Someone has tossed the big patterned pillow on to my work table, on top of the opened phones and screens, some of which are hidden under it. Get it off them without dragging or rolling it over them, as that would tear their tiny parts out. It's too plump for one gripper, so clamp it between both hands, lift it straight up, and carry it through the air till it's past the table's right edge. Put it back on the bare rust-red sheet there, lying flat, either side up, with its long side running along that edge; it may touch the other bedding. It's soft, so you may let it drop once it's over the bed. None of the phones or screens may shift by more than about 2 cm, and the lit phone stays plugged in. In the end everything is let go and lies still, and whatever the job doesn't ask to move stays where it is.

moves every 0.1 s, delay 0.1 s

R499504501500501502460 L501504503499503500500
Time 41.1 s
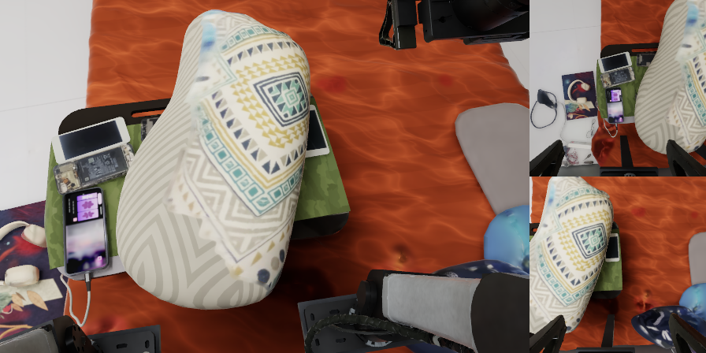C565 R551573331492588546599500517084 L424574307490589544598502517093

R499509501501503503460 L501508505498505500500
R497519502502506507460 L503518511496512500500
R495523503504509511460 L505527516495517499500
R493525505506512514460 L508534521494523498500
R492525509508514516475 L510535524495526498500
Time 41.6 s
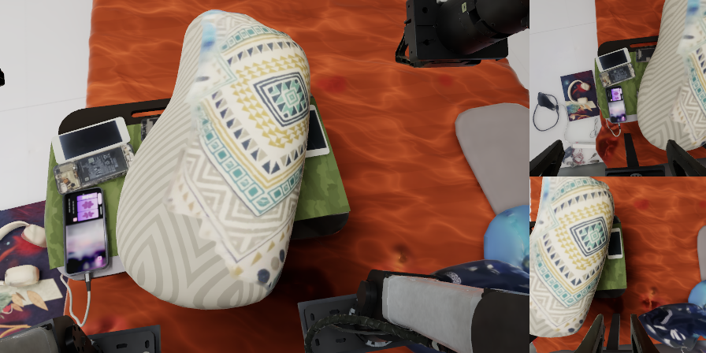C565 R550584330489589544599507511007 L424581310495592539600503505093

R492526512508515517493 L511534526497528497500
R492526513509515518500 L512534526498529497500
R492525515509515519500 L513533526499529496500
R492525515509515519500 L514534526499530495500
R492523516509515519500 L515534525500530494500
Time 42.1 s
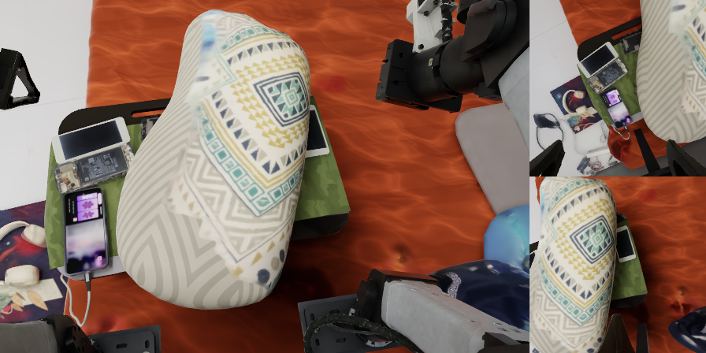C565 R549601330481585549597525493000 L425595319509594532597499475093

R492523515509514519500 L516535524501530494500
R492523515508514519500 L516535523501529493500
R492523516508513519500 L517534524502529492500
R492522516508513519500 L517534524502529492500
R492522516508512519500 L517532524503528491500
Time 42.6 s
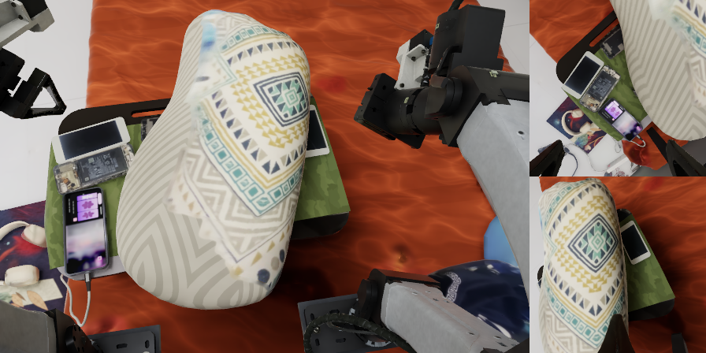C565 R546618331473580554587544477000 L426611329524594524583493445093

R492522516507512519500 L517529525505528491500
R492523517507512520500 L516526526506527490500
R493525518506511520500 L516526526507526489500
R493526517505511520500 L517527525507526488500
R493523518506510519500 L518528523507525488500
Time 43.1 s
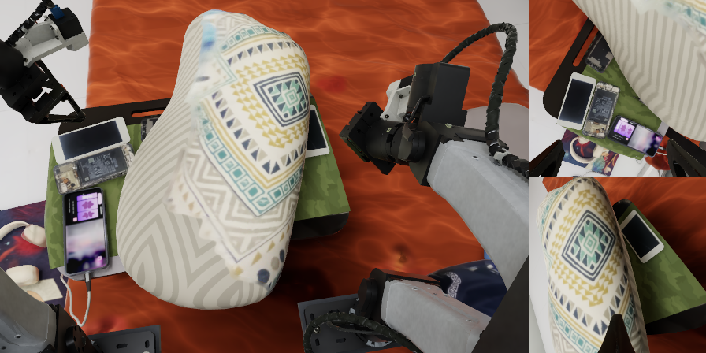C565 R544634332465574558571561465000 L427626339538591518562489423093

R493522518507510519500 L518528523507525487500
R493522518507510519500 L519528523508524486500
R494521519506510519500 L519528522508524486500
R494520520507509519500 L520529519507523485500
R495518521508509519500 L520528517507522484500
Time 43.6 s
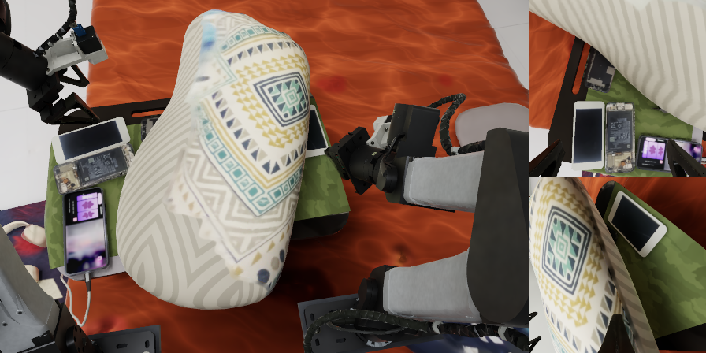C565 R542651333458568560550573453000 L429641350551585513537492407093

R494518520508508519500 L521528515506521484500
R494517520508508518500 L521527513506520483500
R494515522508507518500 L522527513506520483500
R495515521508507518500 L523526511505519482500
R497503520509505513500 L521516502502514484500
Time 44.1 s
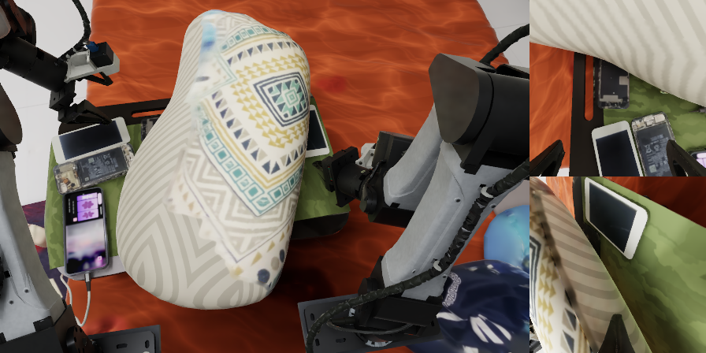C565 R539668334450561562528578444000 L430656361562578510513503401093

R496500520511503508500 L523514492498510487500
R495499519511501504500 L524511485495508489500
R493507514508500502500 L523512488495507491500
R490509509505500502500 L523514488495506492500
R488506508505499501500 L523513486494505492500
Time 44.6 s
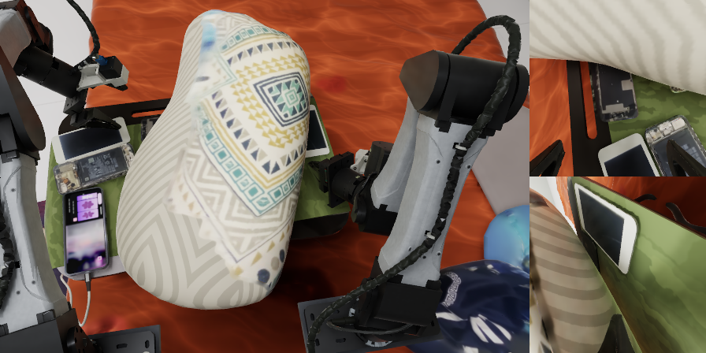C565 R537674337449554567521583448000 L434664362567574505502505400093

R490504508504500500500 L521509487494504493500
R492503507504501500500 L520509487494504493500
R495502505 L518509487494503493500
R495503504 L517509487494502493500
R494502504 L518507488494502493500
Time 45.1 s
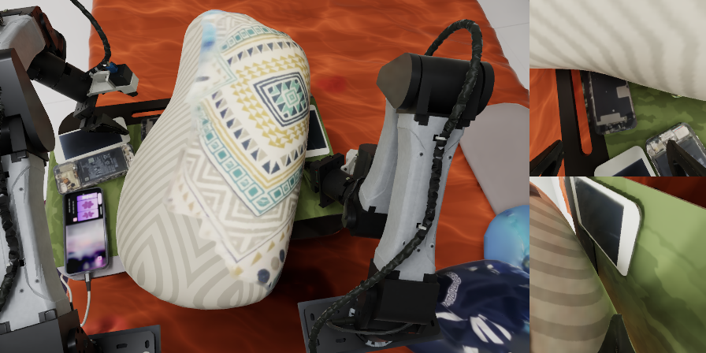C565 R534676339449553568520584450000 L437666361567574502497505400093

R492502505 L519507488494502494500
R493502503 L518505488494502494500
R495502502 L516505488494501494500
R497501501 L513503489494500494500
R497500501 L511502489494500494500
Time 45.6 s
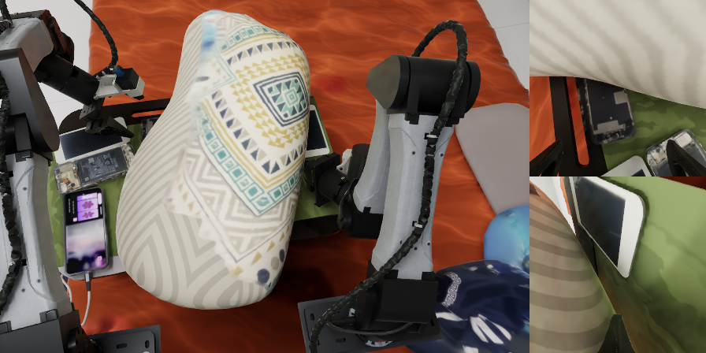C565 R533677340449552569520585451000 L439668361567574500495504400093

R497500501 L510500490494500494500
R497500501 L510500490494500494500
R498500501 L510500491494500494500
R498500500 L508500492496500495500
L505498496498500497500
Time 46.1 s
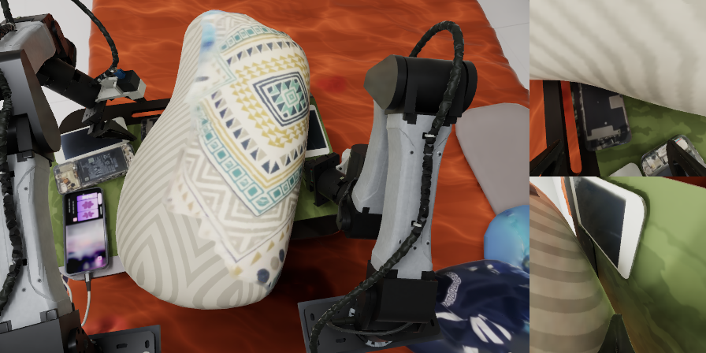C565 R533677340450552569520585451000 L442668359571571497495500400093

L502496499
L501497499
hold
hold
hold
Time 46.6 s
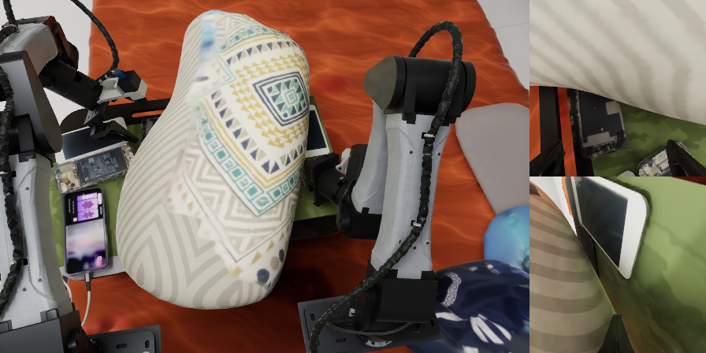C565 R533677340450552569520585451000 L442668358572570497496500400093

hold
L499498501
L499498502
L499497503
L499497503
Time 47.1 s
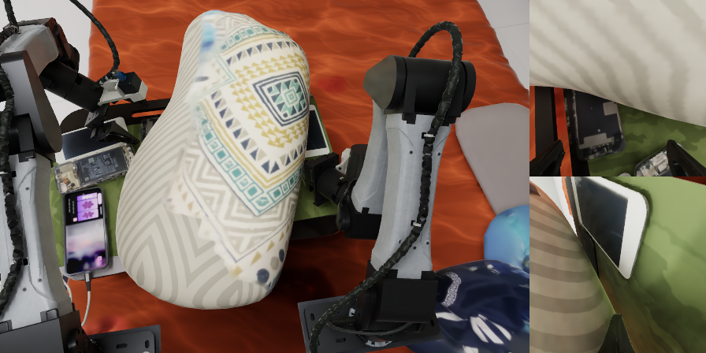C565 R533677340450552569520585451000 L442669358572569496496499400093

L499497503
R500500499500498500500 L498495503497495500500
L497492503492491498500
R501500499501496500500 L496490504486485497500
R502500498502494499500 L496487504482481495500
R502500498502493499500 L499492499478479494500
R502500498503493498500 L499497495475478493500
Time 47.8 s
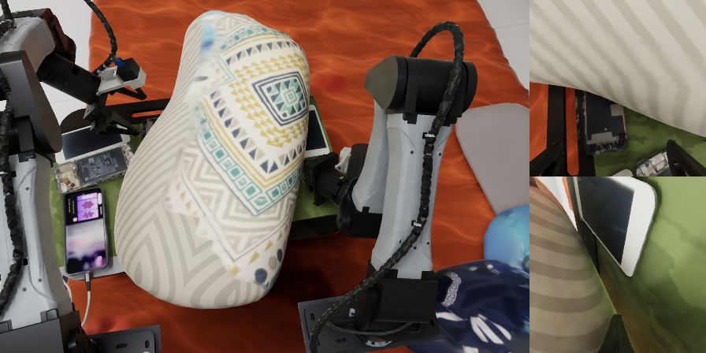C565 R531676340445550567523586455000 L442663360574567499511487401093

R502500498503494498500 L500500494473478492500
R503500499503494498500 L501500495473478492500
R503500499503494498500 L502500496473478492500
R503500499503494498500 L504503495472478491500
R503500499503495498500 L504504495472479491500
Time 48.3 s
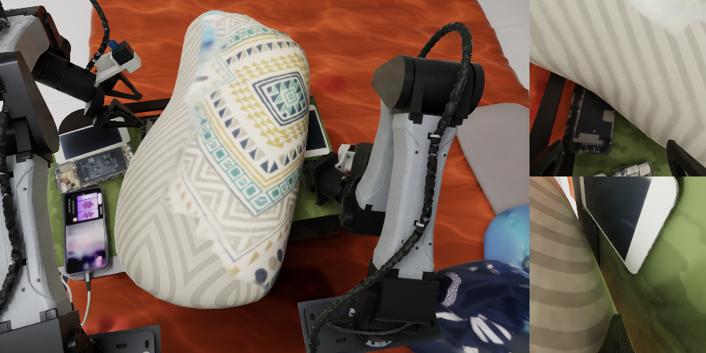C565 R531676340440548564526588459000 L443660360578563500529464412093

R503500499503495498500 L505505494471479491500
R504500499503495498500 L506506494471479491500
R504500500503495498500 L506507494470480491500
R504500500503495498500 L507505496472480491500
R504500500503495498500 L508502499474481491500
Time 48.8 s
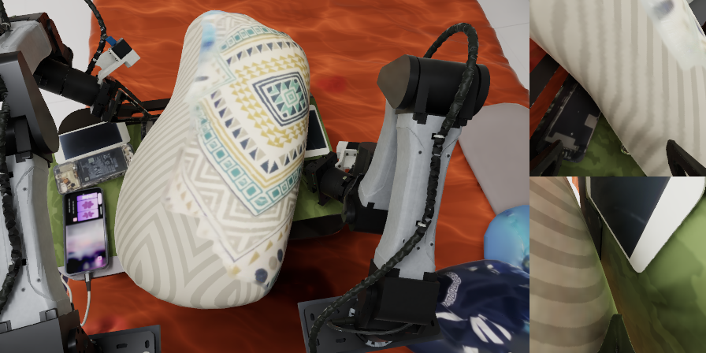C565 R530676340435546561530589465000 L446659358583556500543437435093

R504499500503495498500 L509504498473481491500
R504499500503495498500 L509499503475482492500
R504498500503495498500 L509498505476483493500
R504497501503495498500 L511496505477483493500
R504497502504495498500 L513497504476484492500
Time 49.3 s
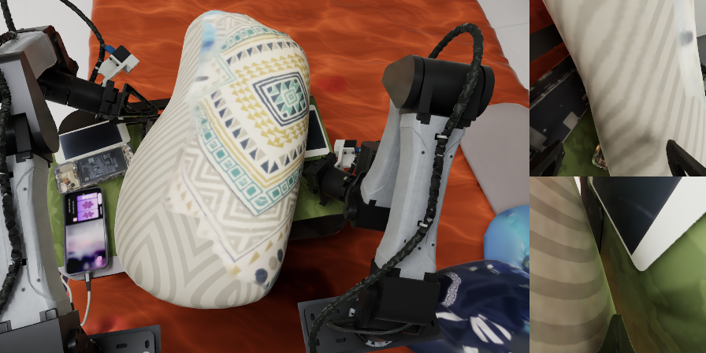C565 R529677339431545557533589469000 L450661356588548501546416470093

R504496503504495498500 L513495505477484492500
R504494504505496498500 L511492509481486494500
R504494504504496498500 L510492508484488494500
R505493504504498498500 L506491508491492497500
R503493506503499499500 L506492507496495498500
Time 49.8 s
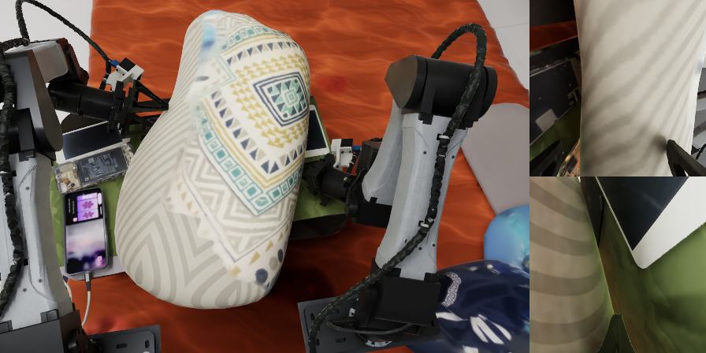C565 R528677338427544553535590474000 L455662356591541503541409501093

R501493507503501499500 L507493505499497499500
R501494507 L505493505
R500493507 L506494504
R498493506502500499500 L508495504501500500500
R498493506 L508495503
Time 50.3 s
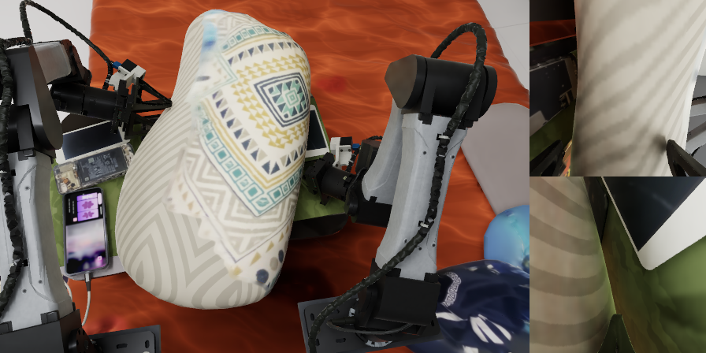C565 R528677339427543553536590475000 L456661356592540504539408503093

R499493505 L507496503
R500493506 L505497502
R501493506 L504497502
R501493506 L504497502
R501493506 L504497502
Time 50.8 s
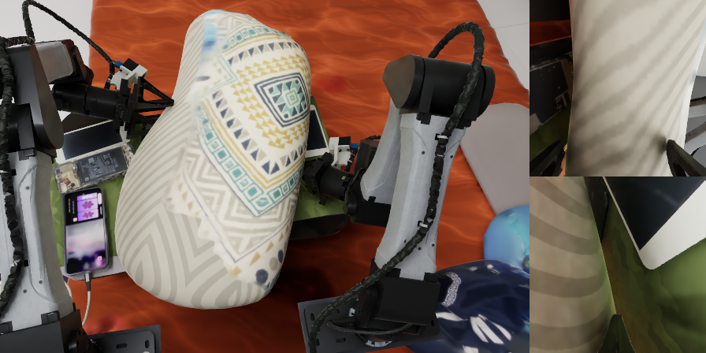C565 R528677339427544552536590475000 L457660356592539504539408504093

R501493506 L503497502
R501494505 L503497501
R501494504 L502497500
R500495503 L502497500
R499495502 L501497499
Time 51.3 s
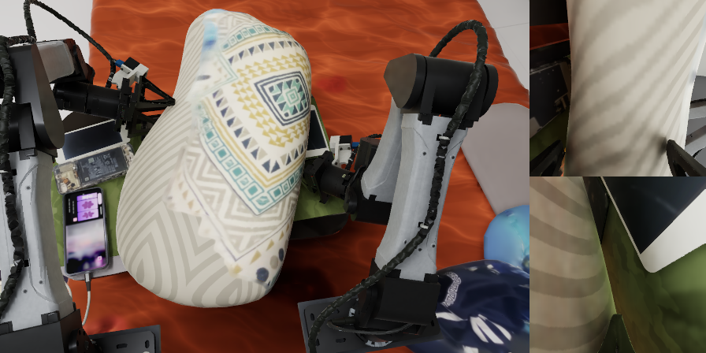C565 R528676339428545553537589474000 L458660357592540505540408502093

R499496502 L501498499
R499496502 L501498499
R499496502 L501498499
R499496502 L500498499
R499496501
R499497501
R499497501
R499497501
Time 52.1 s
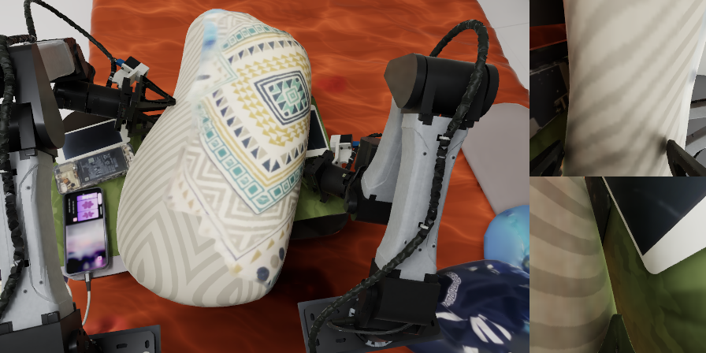C565 R528676340428545554537590475000 L458660357591540504540408502093

R499498501
R499498500
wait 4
R496498499501498502508 L504499499499500499495
R493497498501497503500 L508498497498501499495
R491494498502496503500 L510496497498501499495
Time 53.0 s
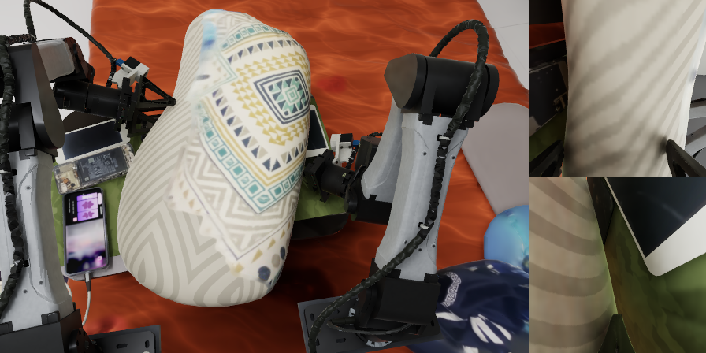C565 R528676340428544554537590476000 L458660357591540504540409502090

R489492498503495503500 L513495497498501498495
R489487498503494503500 L513489497498501498495
R489481499504494503500 L514484498498500498495
R490474499504494503500 L514479498498500499495
R490470498502494503500 L514476498498501499495
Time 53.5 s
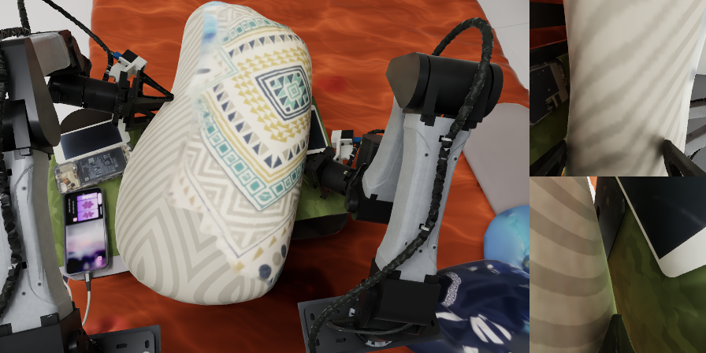C565 R528671341428541555536591480000 L458654357591541506541409500085

R490468496501495503500 L514474497497501499495
R490467494499495503500 L514474496496501498495
R490469493498495503500 L514475495495502498500
R490471494498495503500 L515476494495502498500
R490477494498495503500 L514482495495502498500
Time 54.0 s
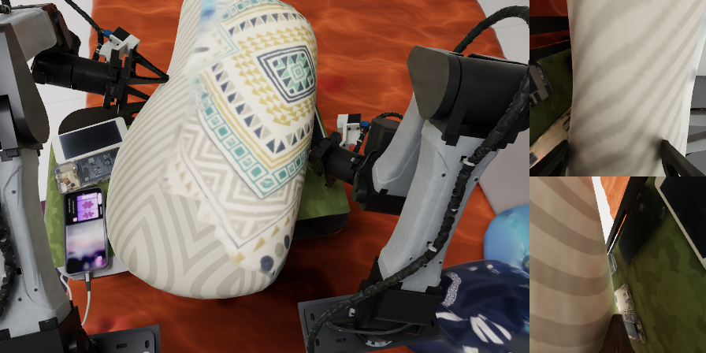C565 R528657342427540556536592482000 L458640358591542507542409499082

R490482494498495503500 L514486495495502498500
R490490495498495503500 L514494495495502498500
R490495495498495503500 L515499495495502498500
R490498495498495503500 L514502495496502498500
R490498495499495503500 L514502495496502498500
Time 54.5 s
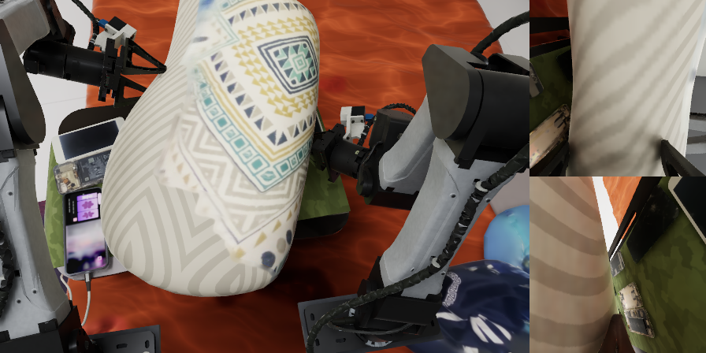C565 R528654342427540556536591481000 L457637358591542507542409499082

R490498496499495503500 L514502495496502498500
R490497496499495503500 L514502495496502498500
R490497496499495503500 L514502496496502498500
R490497496499495503500 L514502495496502498500
R490497496499495503500 L514502495496502498500
R490497496499495503500 L514502496496502498500
R490497496499495503500 L514502495496502498500
R490497496499495503500 L514502495496502498500
R490497496499495503500 L514502495496502498500
R493499493498493503500 L518503500497501499500
R495501489497491504500 L522504505498500499500
R504501490496491505500 L532503511499499499500
R513499493497492506500 L541502516501499498500
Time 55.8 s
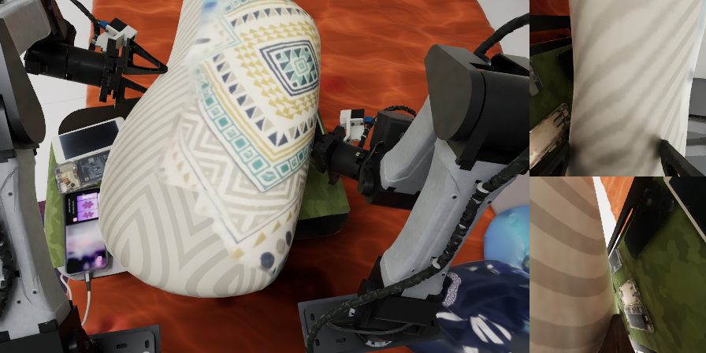C565 R530655340426541553535591478000 L460637358590543508543410503081

R522496501498494508500 L550498518503498498500
R526494504499495510500 L554495519504498497500
R515493502499494510500 L543495517504498496500
R515494503498495511500 L544494517504498495500
R516496503496496514500 L546496515504498495500
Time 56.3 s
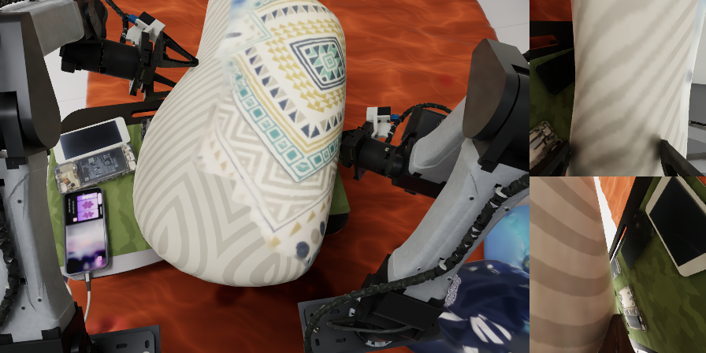C565 R544653345427538556531592478000 L474636362589544512544410504081

R511498500495496514500 L542497511503499495500
R514499502494497516500 L547493512505499495500
R515500502493498518500 L549491512507499496500
R509502499492497518500 L544491510507499496500
R511501500492498518500 L548488511508500496500
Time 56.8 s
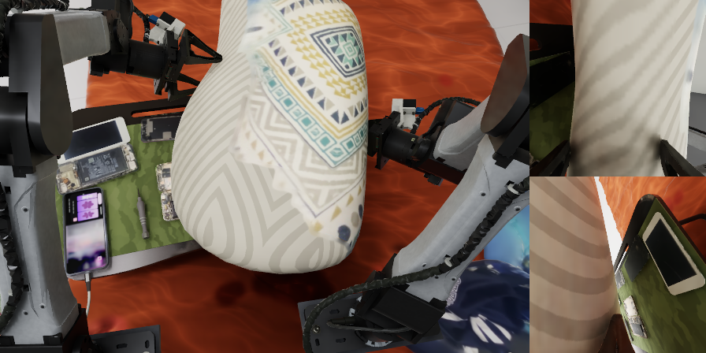C565 R557652352429533562524594476000 L485635364589543515542410508081

R513501502491499519500 L551487512509499495500
R507502499491498519500 L545488510509499495500
R510502500490499520500 L549487509510499494500
R512502501488500521500 L551485509511499493500
R507502500488499520500 L547485509511499493500
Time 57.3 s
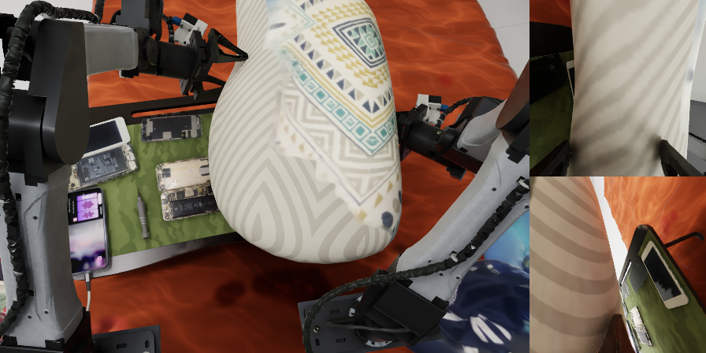C565 R569652357431530566517595474000 L495636365589542520541409511081

R510502500488500520500 L550482508513499493500
R512503500487501521500 L553481508514498492500
R506505498488500521500 L548480507514499492500
R510506498487501522500 L551479506515499491500
R511507499486501522500 L553479505516498490500
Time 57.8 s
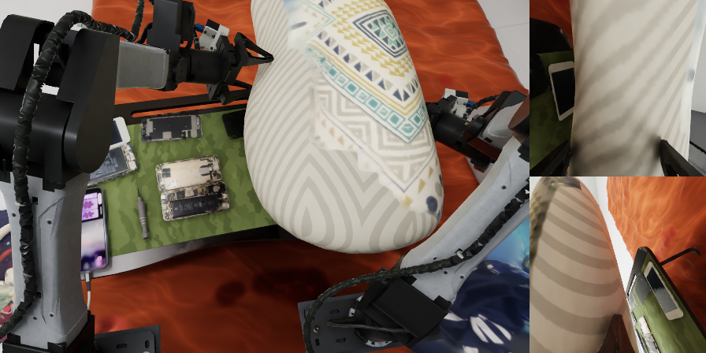C565 R582650362435527571509595471000 L507637366588541525538409515080

R506509498487500521500 L548480505516499490500
R510511499486501520500 L551481505517499489500
R512513499485502520500 L554483505517499487500
R507516499485502519500 L549485505517500488500
R511518498485503518500 L551488502517500486500
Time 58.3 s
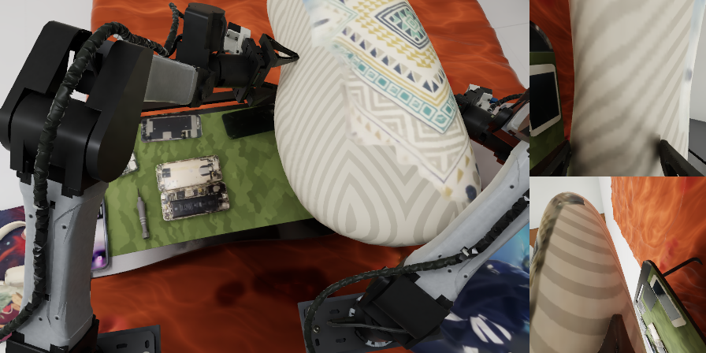C565 R597648367439525575501595469000 L521637366587537533533407516080

R513519499484503518500 L553488502517499485500
R508519500485502516500 L549486502517499485500
R512518500486502515500 L552485502518500484500
R514519499486503515500 L555481503519499482500
R508521500486502514500 L549476505520500483500
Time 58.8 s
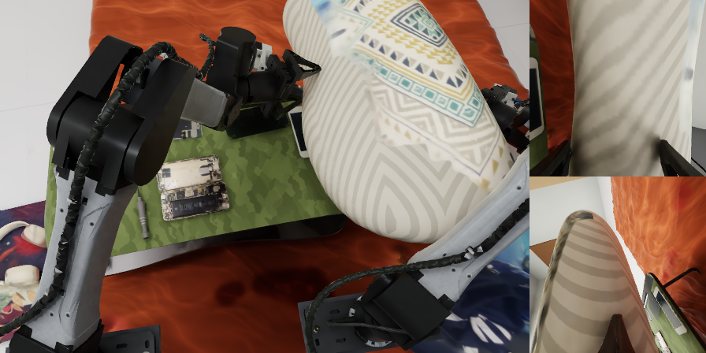C565 R611646370443525579496595468000 L533645365587533536527406519080

R511521499486502513500 L553475505520500482500
R514523499485502513500 L555472505520499481500
R507525498485501513500 L548464509522499480500
R510526496486501511500 L548462509522498479500
R510527494486501511500 L546458511522498479500
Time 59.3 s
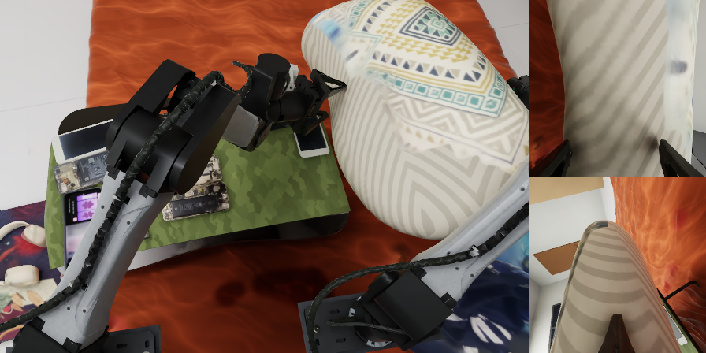C565 R621642375446525580495594468000 L552647362591523534520403514080

R513531495487502509500 L533469515518495481500
R514536491486503508500 L515495518511493486500
R514540488485504507500 L503512520506491490500
R516540489486504506500 L499514522505490491500
R516539487486504505500 L499508520506491491500
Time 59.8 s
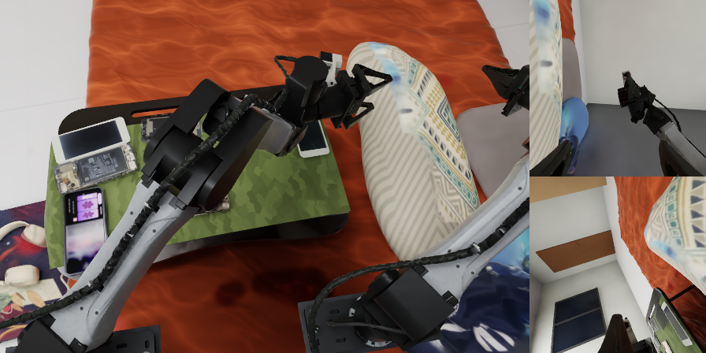C565 R626639378445524580496595469000 L564644362594512532511401506080

R513540485486504506500 L497502519507491492500
R510541485486504506500 L497501516507492492500
R508542486487504506500 L495503514506492493500
R509542488487504505500 L494506515506493493500
R511541488488504504500 L493508515506493493500
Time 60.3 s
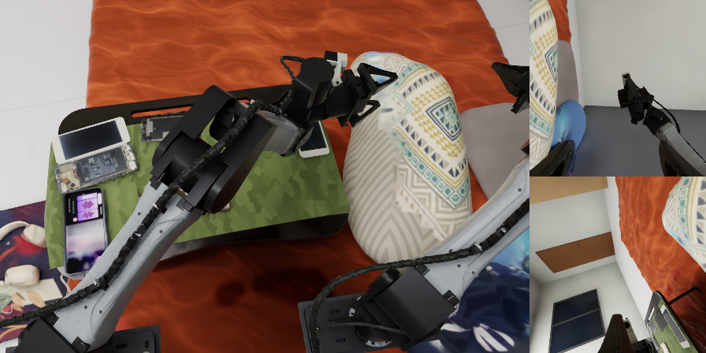C565 R629638379446524580497595470000 L567642362594509532508400504080

R512540488488505504500 L494509515506493493500
R511541487488505505500 L493509514506493493500
R509542487487505505500 L492507513505493494500
R507542487487504506500 L490506513505493494500
R506542487487504506500 L489506514505492494500
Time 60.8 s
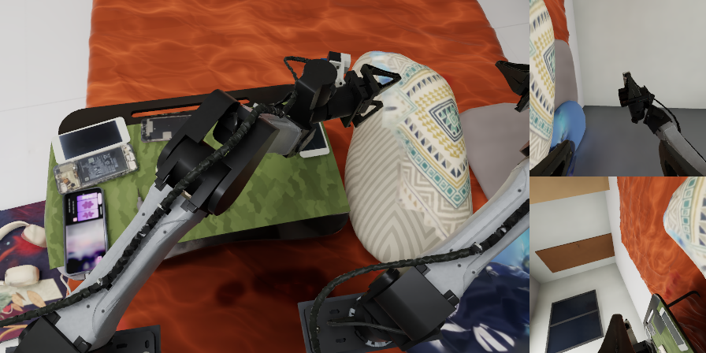C565 R631637379447524581499596472000 L569643363594508532508400503080

R505543486487504506500 L488506514505492494500
R504544486486504507500 L488506514505492494500
R503541487487504506500 L489503513505493494500
R501531489489503505500 L492497509506495494500
R499515493492502503500 L495487507507497494500
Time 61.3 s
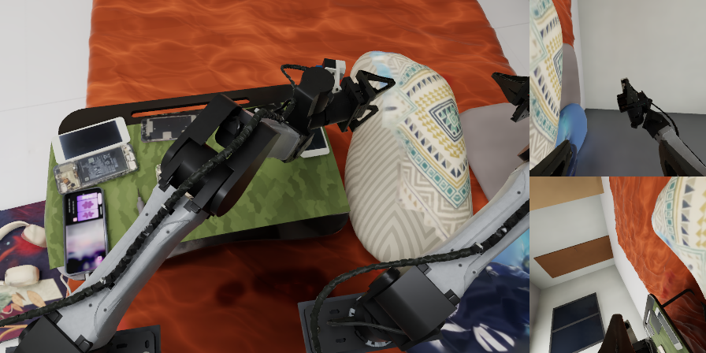C565 R633647377448528581495593464000 L567650364593510536508401506080

R497504497496500502500 L496479506508498493500
R497501499 L498479504507499494500
R498499501 L498486502505500496500
R499499501 L500493499503501498500
R499499501 L501497498
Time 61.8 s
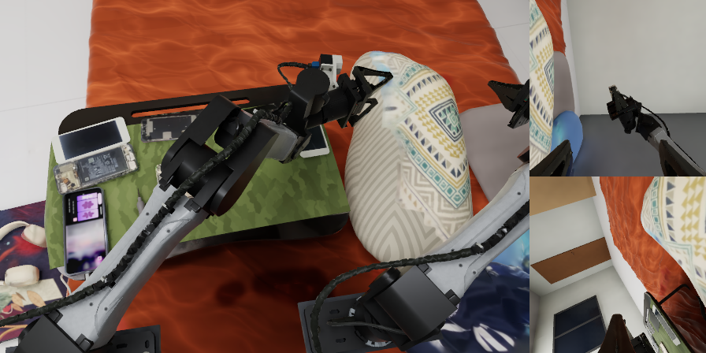C565 R633648375448531580493592460000 L566645366592502539502400499080

hold
L501502498
L501502499
L501502499
L501502499
L500503499
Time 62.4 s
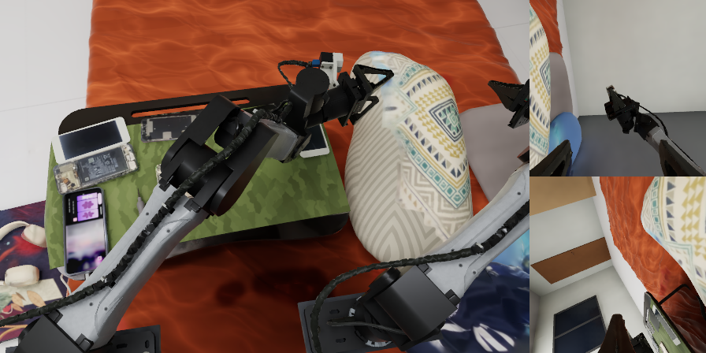C565 R633648375448531580493592460000 L566644366592501539501400498080

L500503499
L500503499
L500503499
R511496498503501494490 L498518502499500501513
R522493496506502488500 L496532505499500501513
R525492495506502485500 L495538507499500501507
R535490491508503481500 L483536503
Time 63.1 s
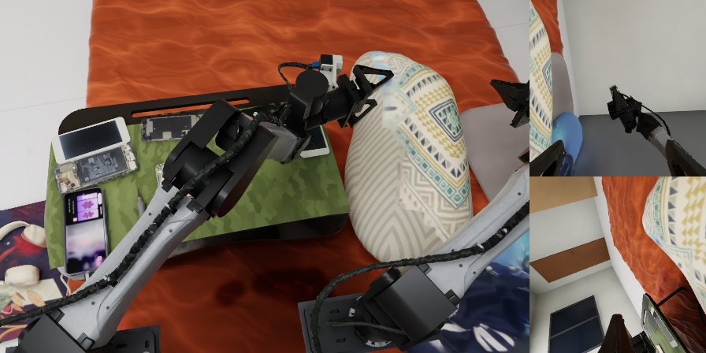C565 R636647375450530581499593464000 L566651367592501538502400499092

R541489488508504478500 L475524499
R532493491506503482500 L479506498
R529492494506504482500 L474492494503500498500
R527491498506504482500 L470481489503500498500
R524491499506504483500 L472474488504501498500
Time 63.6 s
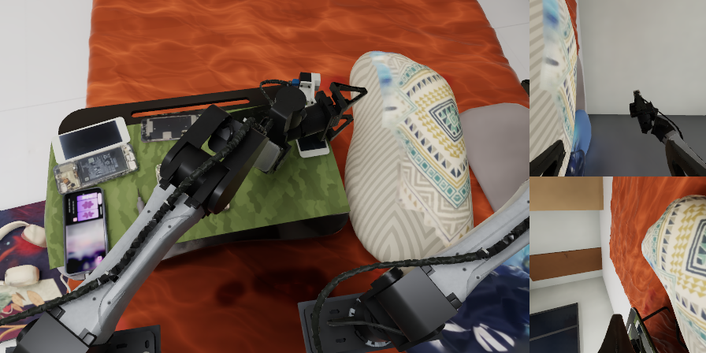C565 R648642372460531586518595474000 L555665364592508539507400506092

R514481496504503488500 L475446490507501495500
R507473490502502492500 L478425489510501493500
R502458485501502494500 L475416482510501494500
R503453489501502493500 L484428487509501494500
R501443488502502493500 L481431485508501495500
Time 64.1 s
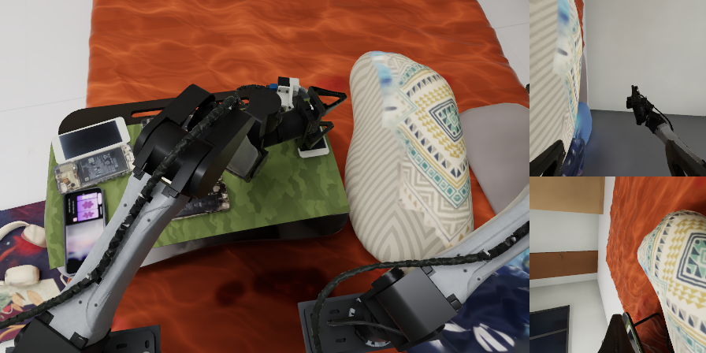C565 R650638370463532587523594476000 L544649358592506539505400504092

R499444486502501494500 L477438482506501496500
R495448483500501496500 L470441475504501497500
R495454483 L475440481506500496500
R494460485 L480444485506500496500
R495470489 L490459490505501496500
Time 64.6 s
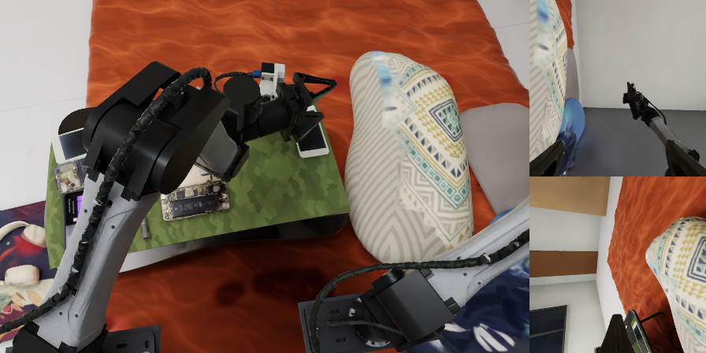C565 R649626366464532588526594477000 L535635352592505539504400502092

R496478492 L495473493504501497500
R497483494 L498482496503501498500
R498483495 L498485496
R499482495 L498485497
R499482495 L497485497
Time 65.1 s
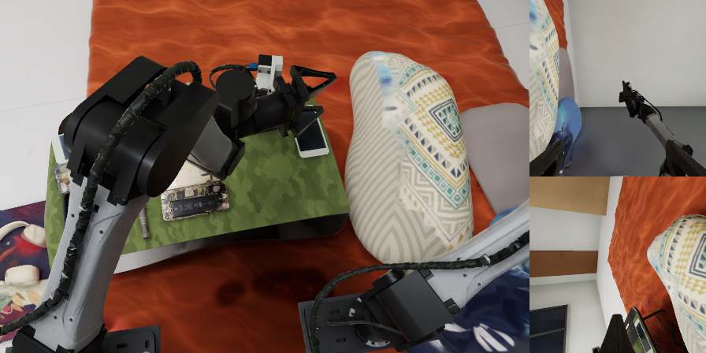C565 R648624365464532587525594476000 L534632350592504538503400501092

R500483496 L498484498
R501486497 L499485499
R501493499 L500489500
L500497500
R500506500 L500502500
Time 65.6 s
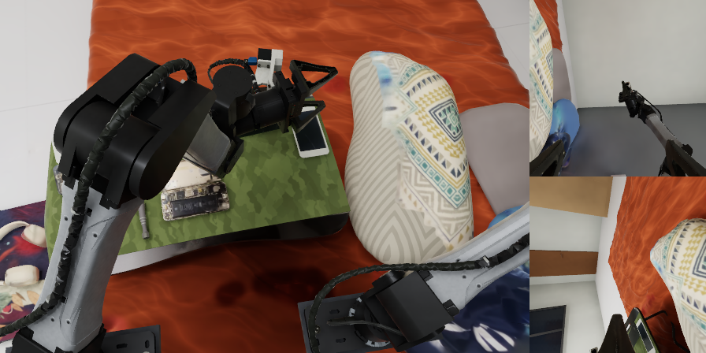C565 R648619364465532588528593477000 L534628350592501538501400498092

R500505500 L500504500
R500504500 L500504500
R500503501 L500503500
R500503501 L500503500
R500503500 L500503500
R500503500 L500503500
R500503500 L500503500
R500503501 L500503500
R496508496499500499540 L500503500
R492514492497500496540 L500503500
R486522486495499492540 L500503500
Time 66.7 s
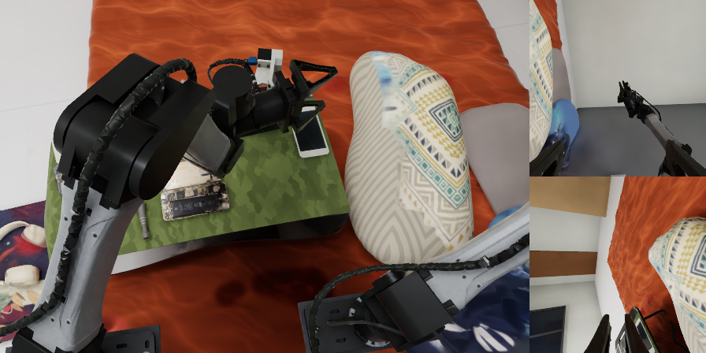C565 R647624363465534587526593474039 L534628350592501538501400498092

R484518482495498485540 L500503500
R488508484497498483540 L500502500
R489508484496497480527 L500502500
R489513483496496479511 L500502500
R489515484495496482500 L500502500
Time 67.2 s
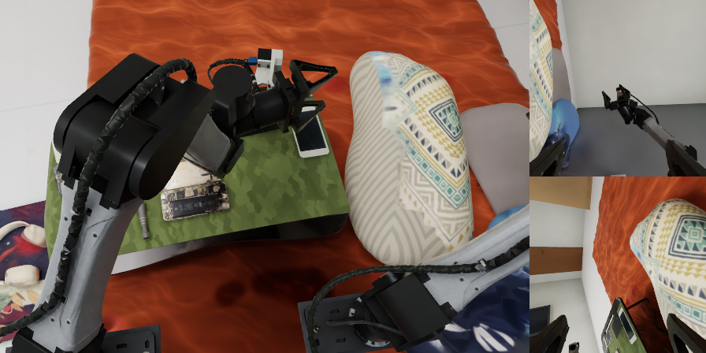C565 R638634355467546582537586466093 L534628350592501538501400498092

R488519483494496482500 L500502500
R488520482494495481500 L500502500
R488516484495495483500
R489517485494493482500
R489519484494492481500
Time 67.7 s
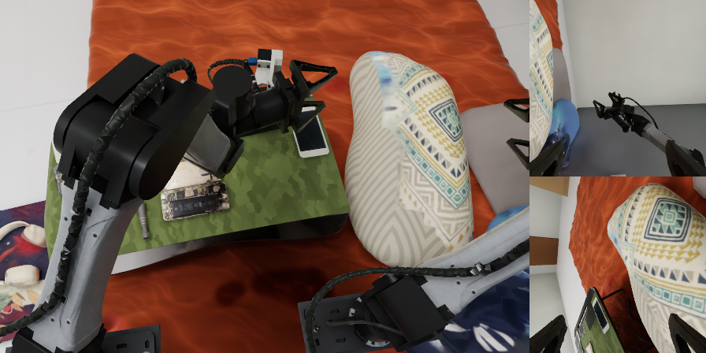C565 R631644347470559575551576461093 L534628350592501538502400499092

R489517485494493483500
R487519484493492484500
R486521484493491483500
R487518487494491484500
R485520486493490485500
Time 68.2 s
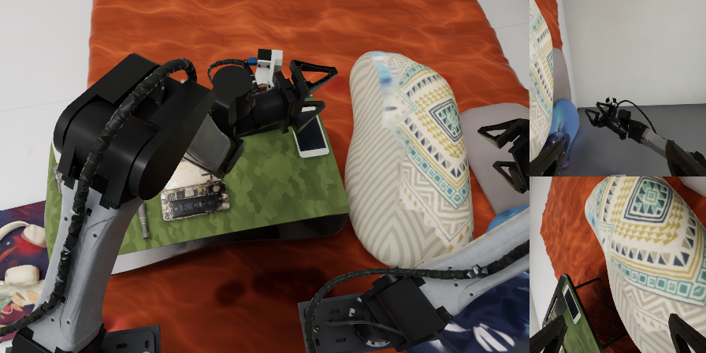C565 R623656337473572564567562458093 L534628350592501538502400499092

R486522486492489484500
R487519487493490485500
R486521486492489486500
R486522485492488485500
R488520487493489486500
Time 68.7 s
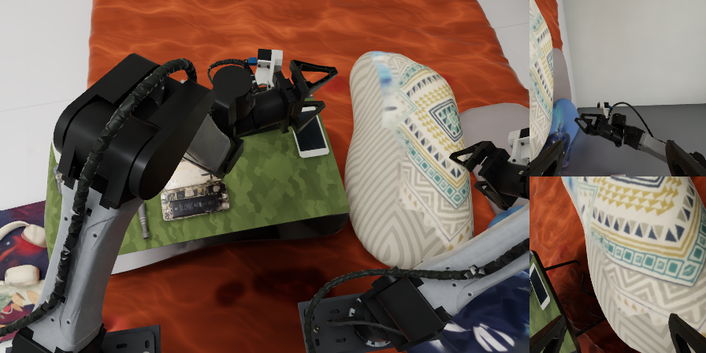C565 R616665331476581553578549461093 L534628350592501538502400499092

R486522485492487487500
R487523485491486486500
R488521486492488488500
R485524484491487488500
R485527482490486488500
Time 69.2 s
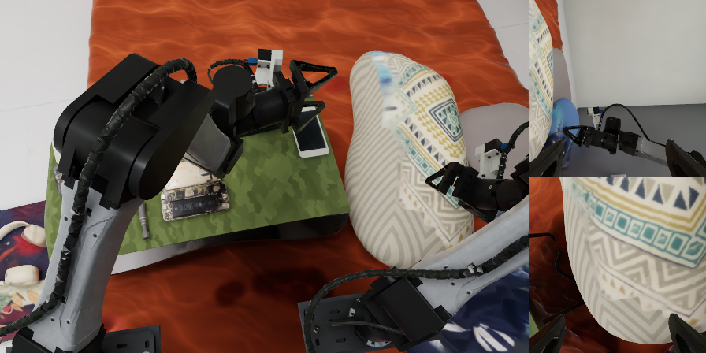C565 R607675323480590539590533470093 L534628350592501538502400499092

R486526484491487490500
R485529482490486491500
R483534480489485491500
R481534479489486493500
R485538485491490496500
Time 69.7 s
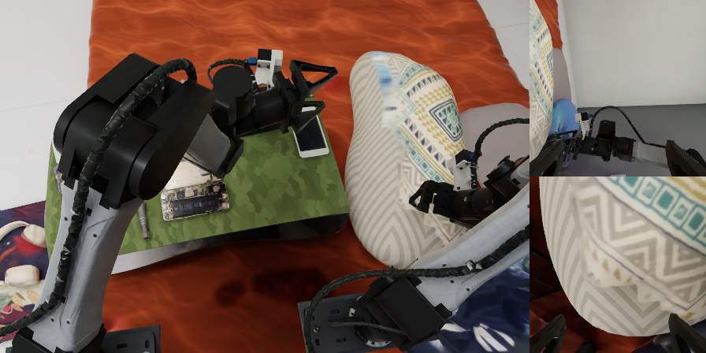C565 R601684318484595527596521482093 L534628350592501538502400499092

R494541493495495497500
R499541498497498498500
R500537500
R503527504
R503520505
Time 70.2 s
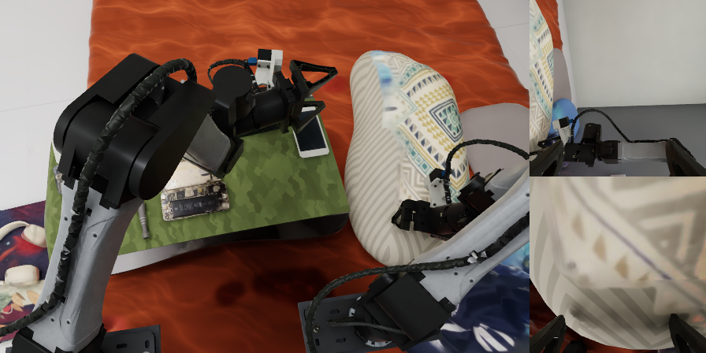C565 R599697315484597521597519485093 L534628350592501538502400499092

R509514504501495499500
R515513503501491499500
R522511503501487499500
R524511504502486498500
R521512504502487498500
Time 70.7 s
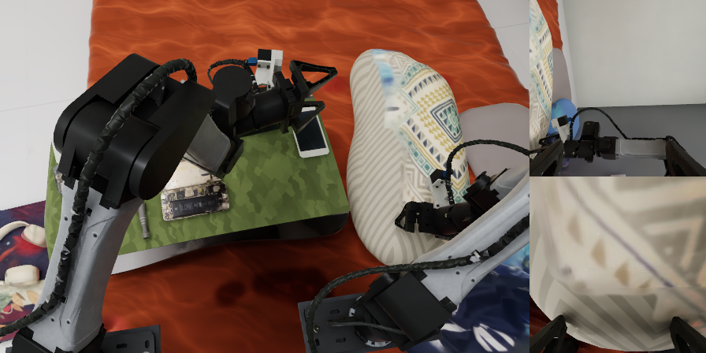C565 R603697315481596519598520492093 L534628350592501538502400499092

R516513503502488498500
R514513503502489498500
R513513503502491498500
R512513503501492498500
R510513504501494498500
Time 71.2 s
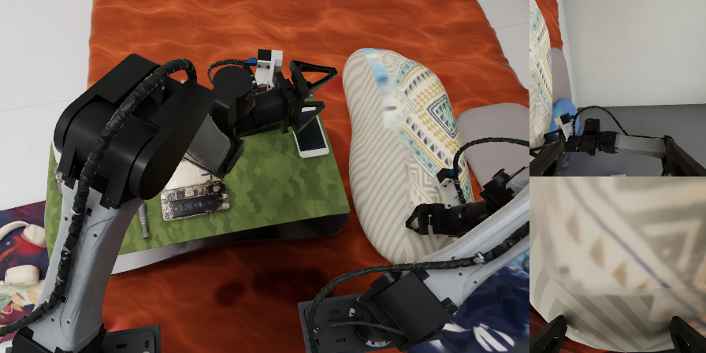C565 R608697315479596517598521504093 L534628350592501538502400499092

R510514504501494498500
R511514504501493498500
R510514504501495497500
R508513504502496497500
R506514504502497497500
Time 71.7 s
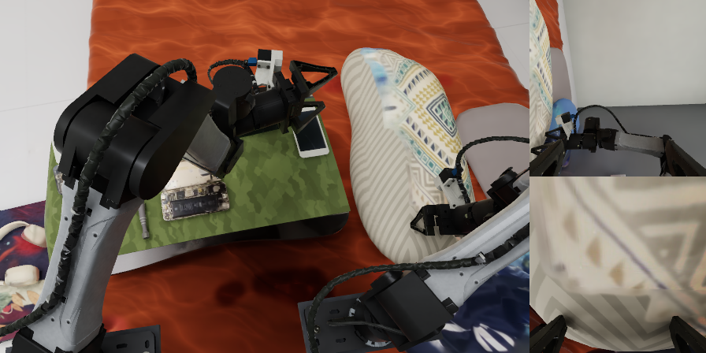C565 R610697315478596516597521509093 L534628350592501538502400499092

R505514504501498497500
R505514504501498498500
R505513504
R505513504
R504513504
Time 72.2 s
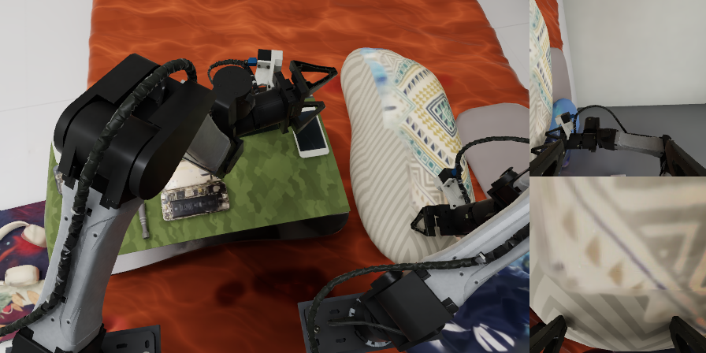C565 R610697315478596516597521510093 L534628350592501538502400499092

R504513504
R504513504
R504513504
R504513504
R504513504
R504513504
R509513504502498498500
R514512505502496498500
R521512506502494498500
R526512507502492498500
R528513507502491498500
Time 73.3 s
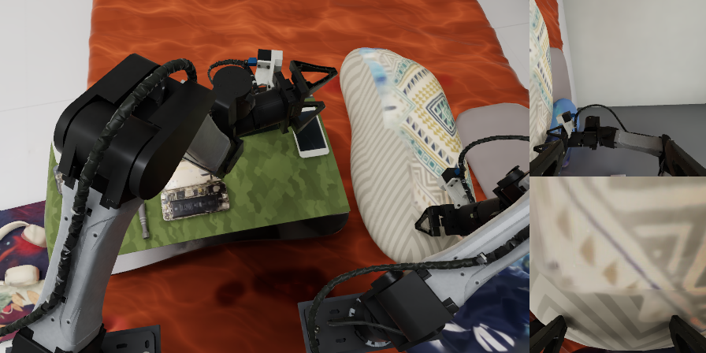C565 R614697316476596515597522514093 L534628350592501538502400499092

R528513506502491497500
R523514504501492497500
R518514503501493497500
R507509500499496499500
R497503496498498502500
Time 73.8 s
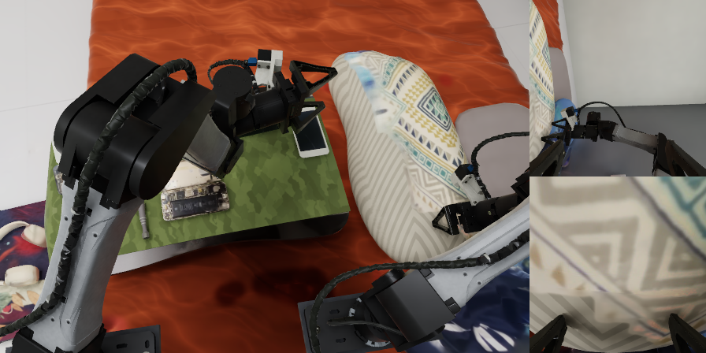C565 R624698319480596517596516524093 L534628350592501538502400499092

R491495494497499503500
R489487494497499503500
R488470494497500503500
R491453495498500502500
R498437499
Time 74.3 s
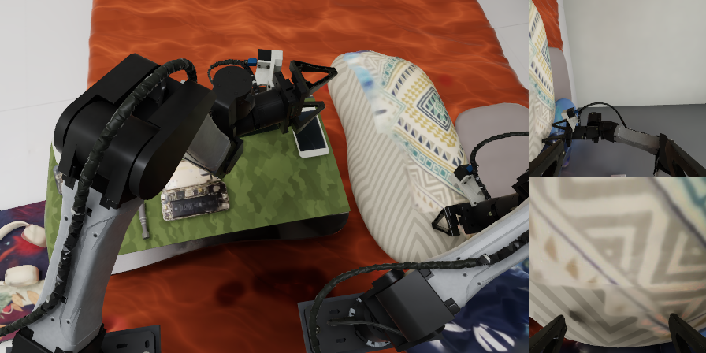C565 R621693317479596516595517524093 L534628350592501538502400499092

R501431500
R497440497498500503500
R492450495496500505500
R491470494496500506500
R491483494496500505500
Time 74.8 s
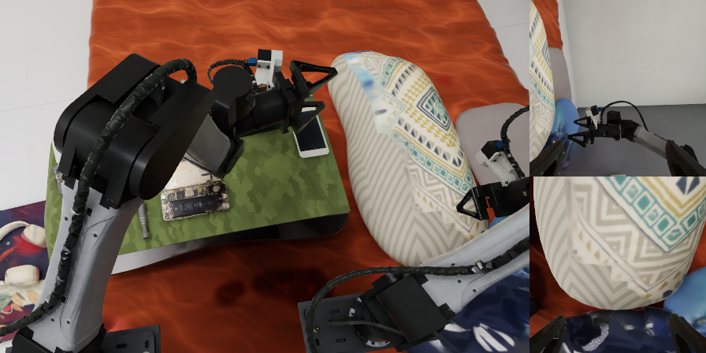C565 R624672319481597517596514525093 L534628350592501538502400499092

R492491495497500504500
R494493496498500503500
R496493498
R497493498
R498494499
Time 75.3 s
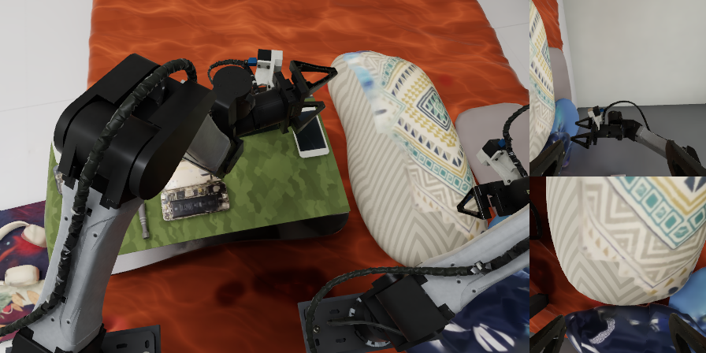C565 R622671318478596515595518525093 L534628350592501538502400499092

R501494500
R502496501
R502497501
hold
hold
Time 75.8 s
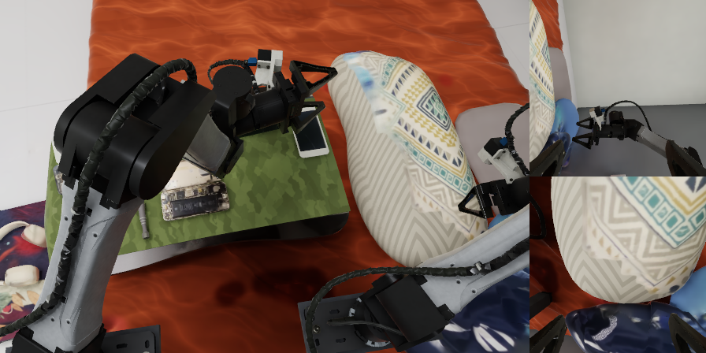C565 R622669318477596515595519525093 L534628350592501538502400499092

hold
hold
hold
hold
hold
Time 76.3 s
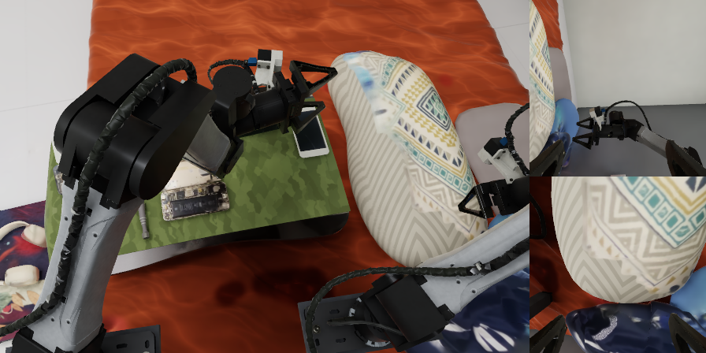C565 R622669318477596515595519525093 L534628350592501538502400499092

hold
hold
hold
hold
hold
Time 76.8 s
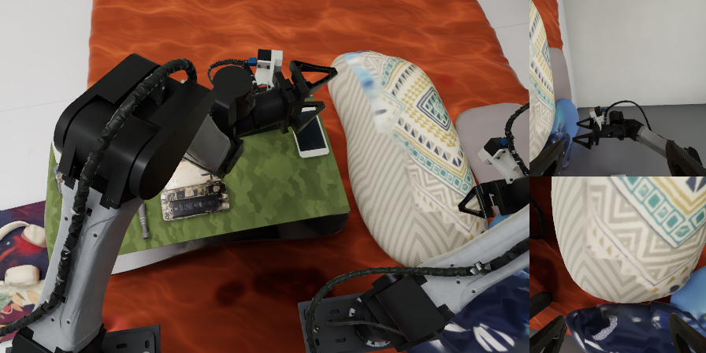C565 R622669318477596515595519525093 L534628350592501538502400499092

hold
hold
hold
hold
hold
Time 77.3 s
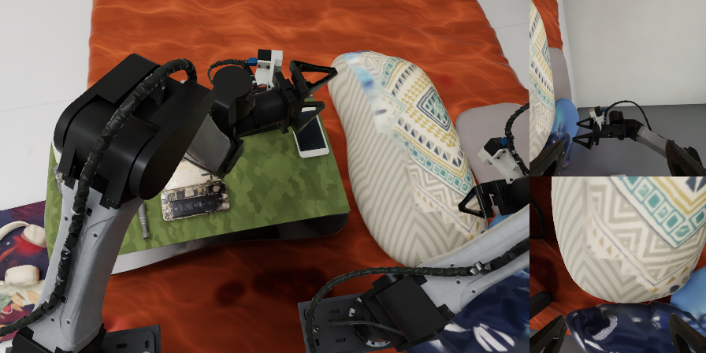C565 R622669318477596515595519525093 L534628350592501538502400499092

done
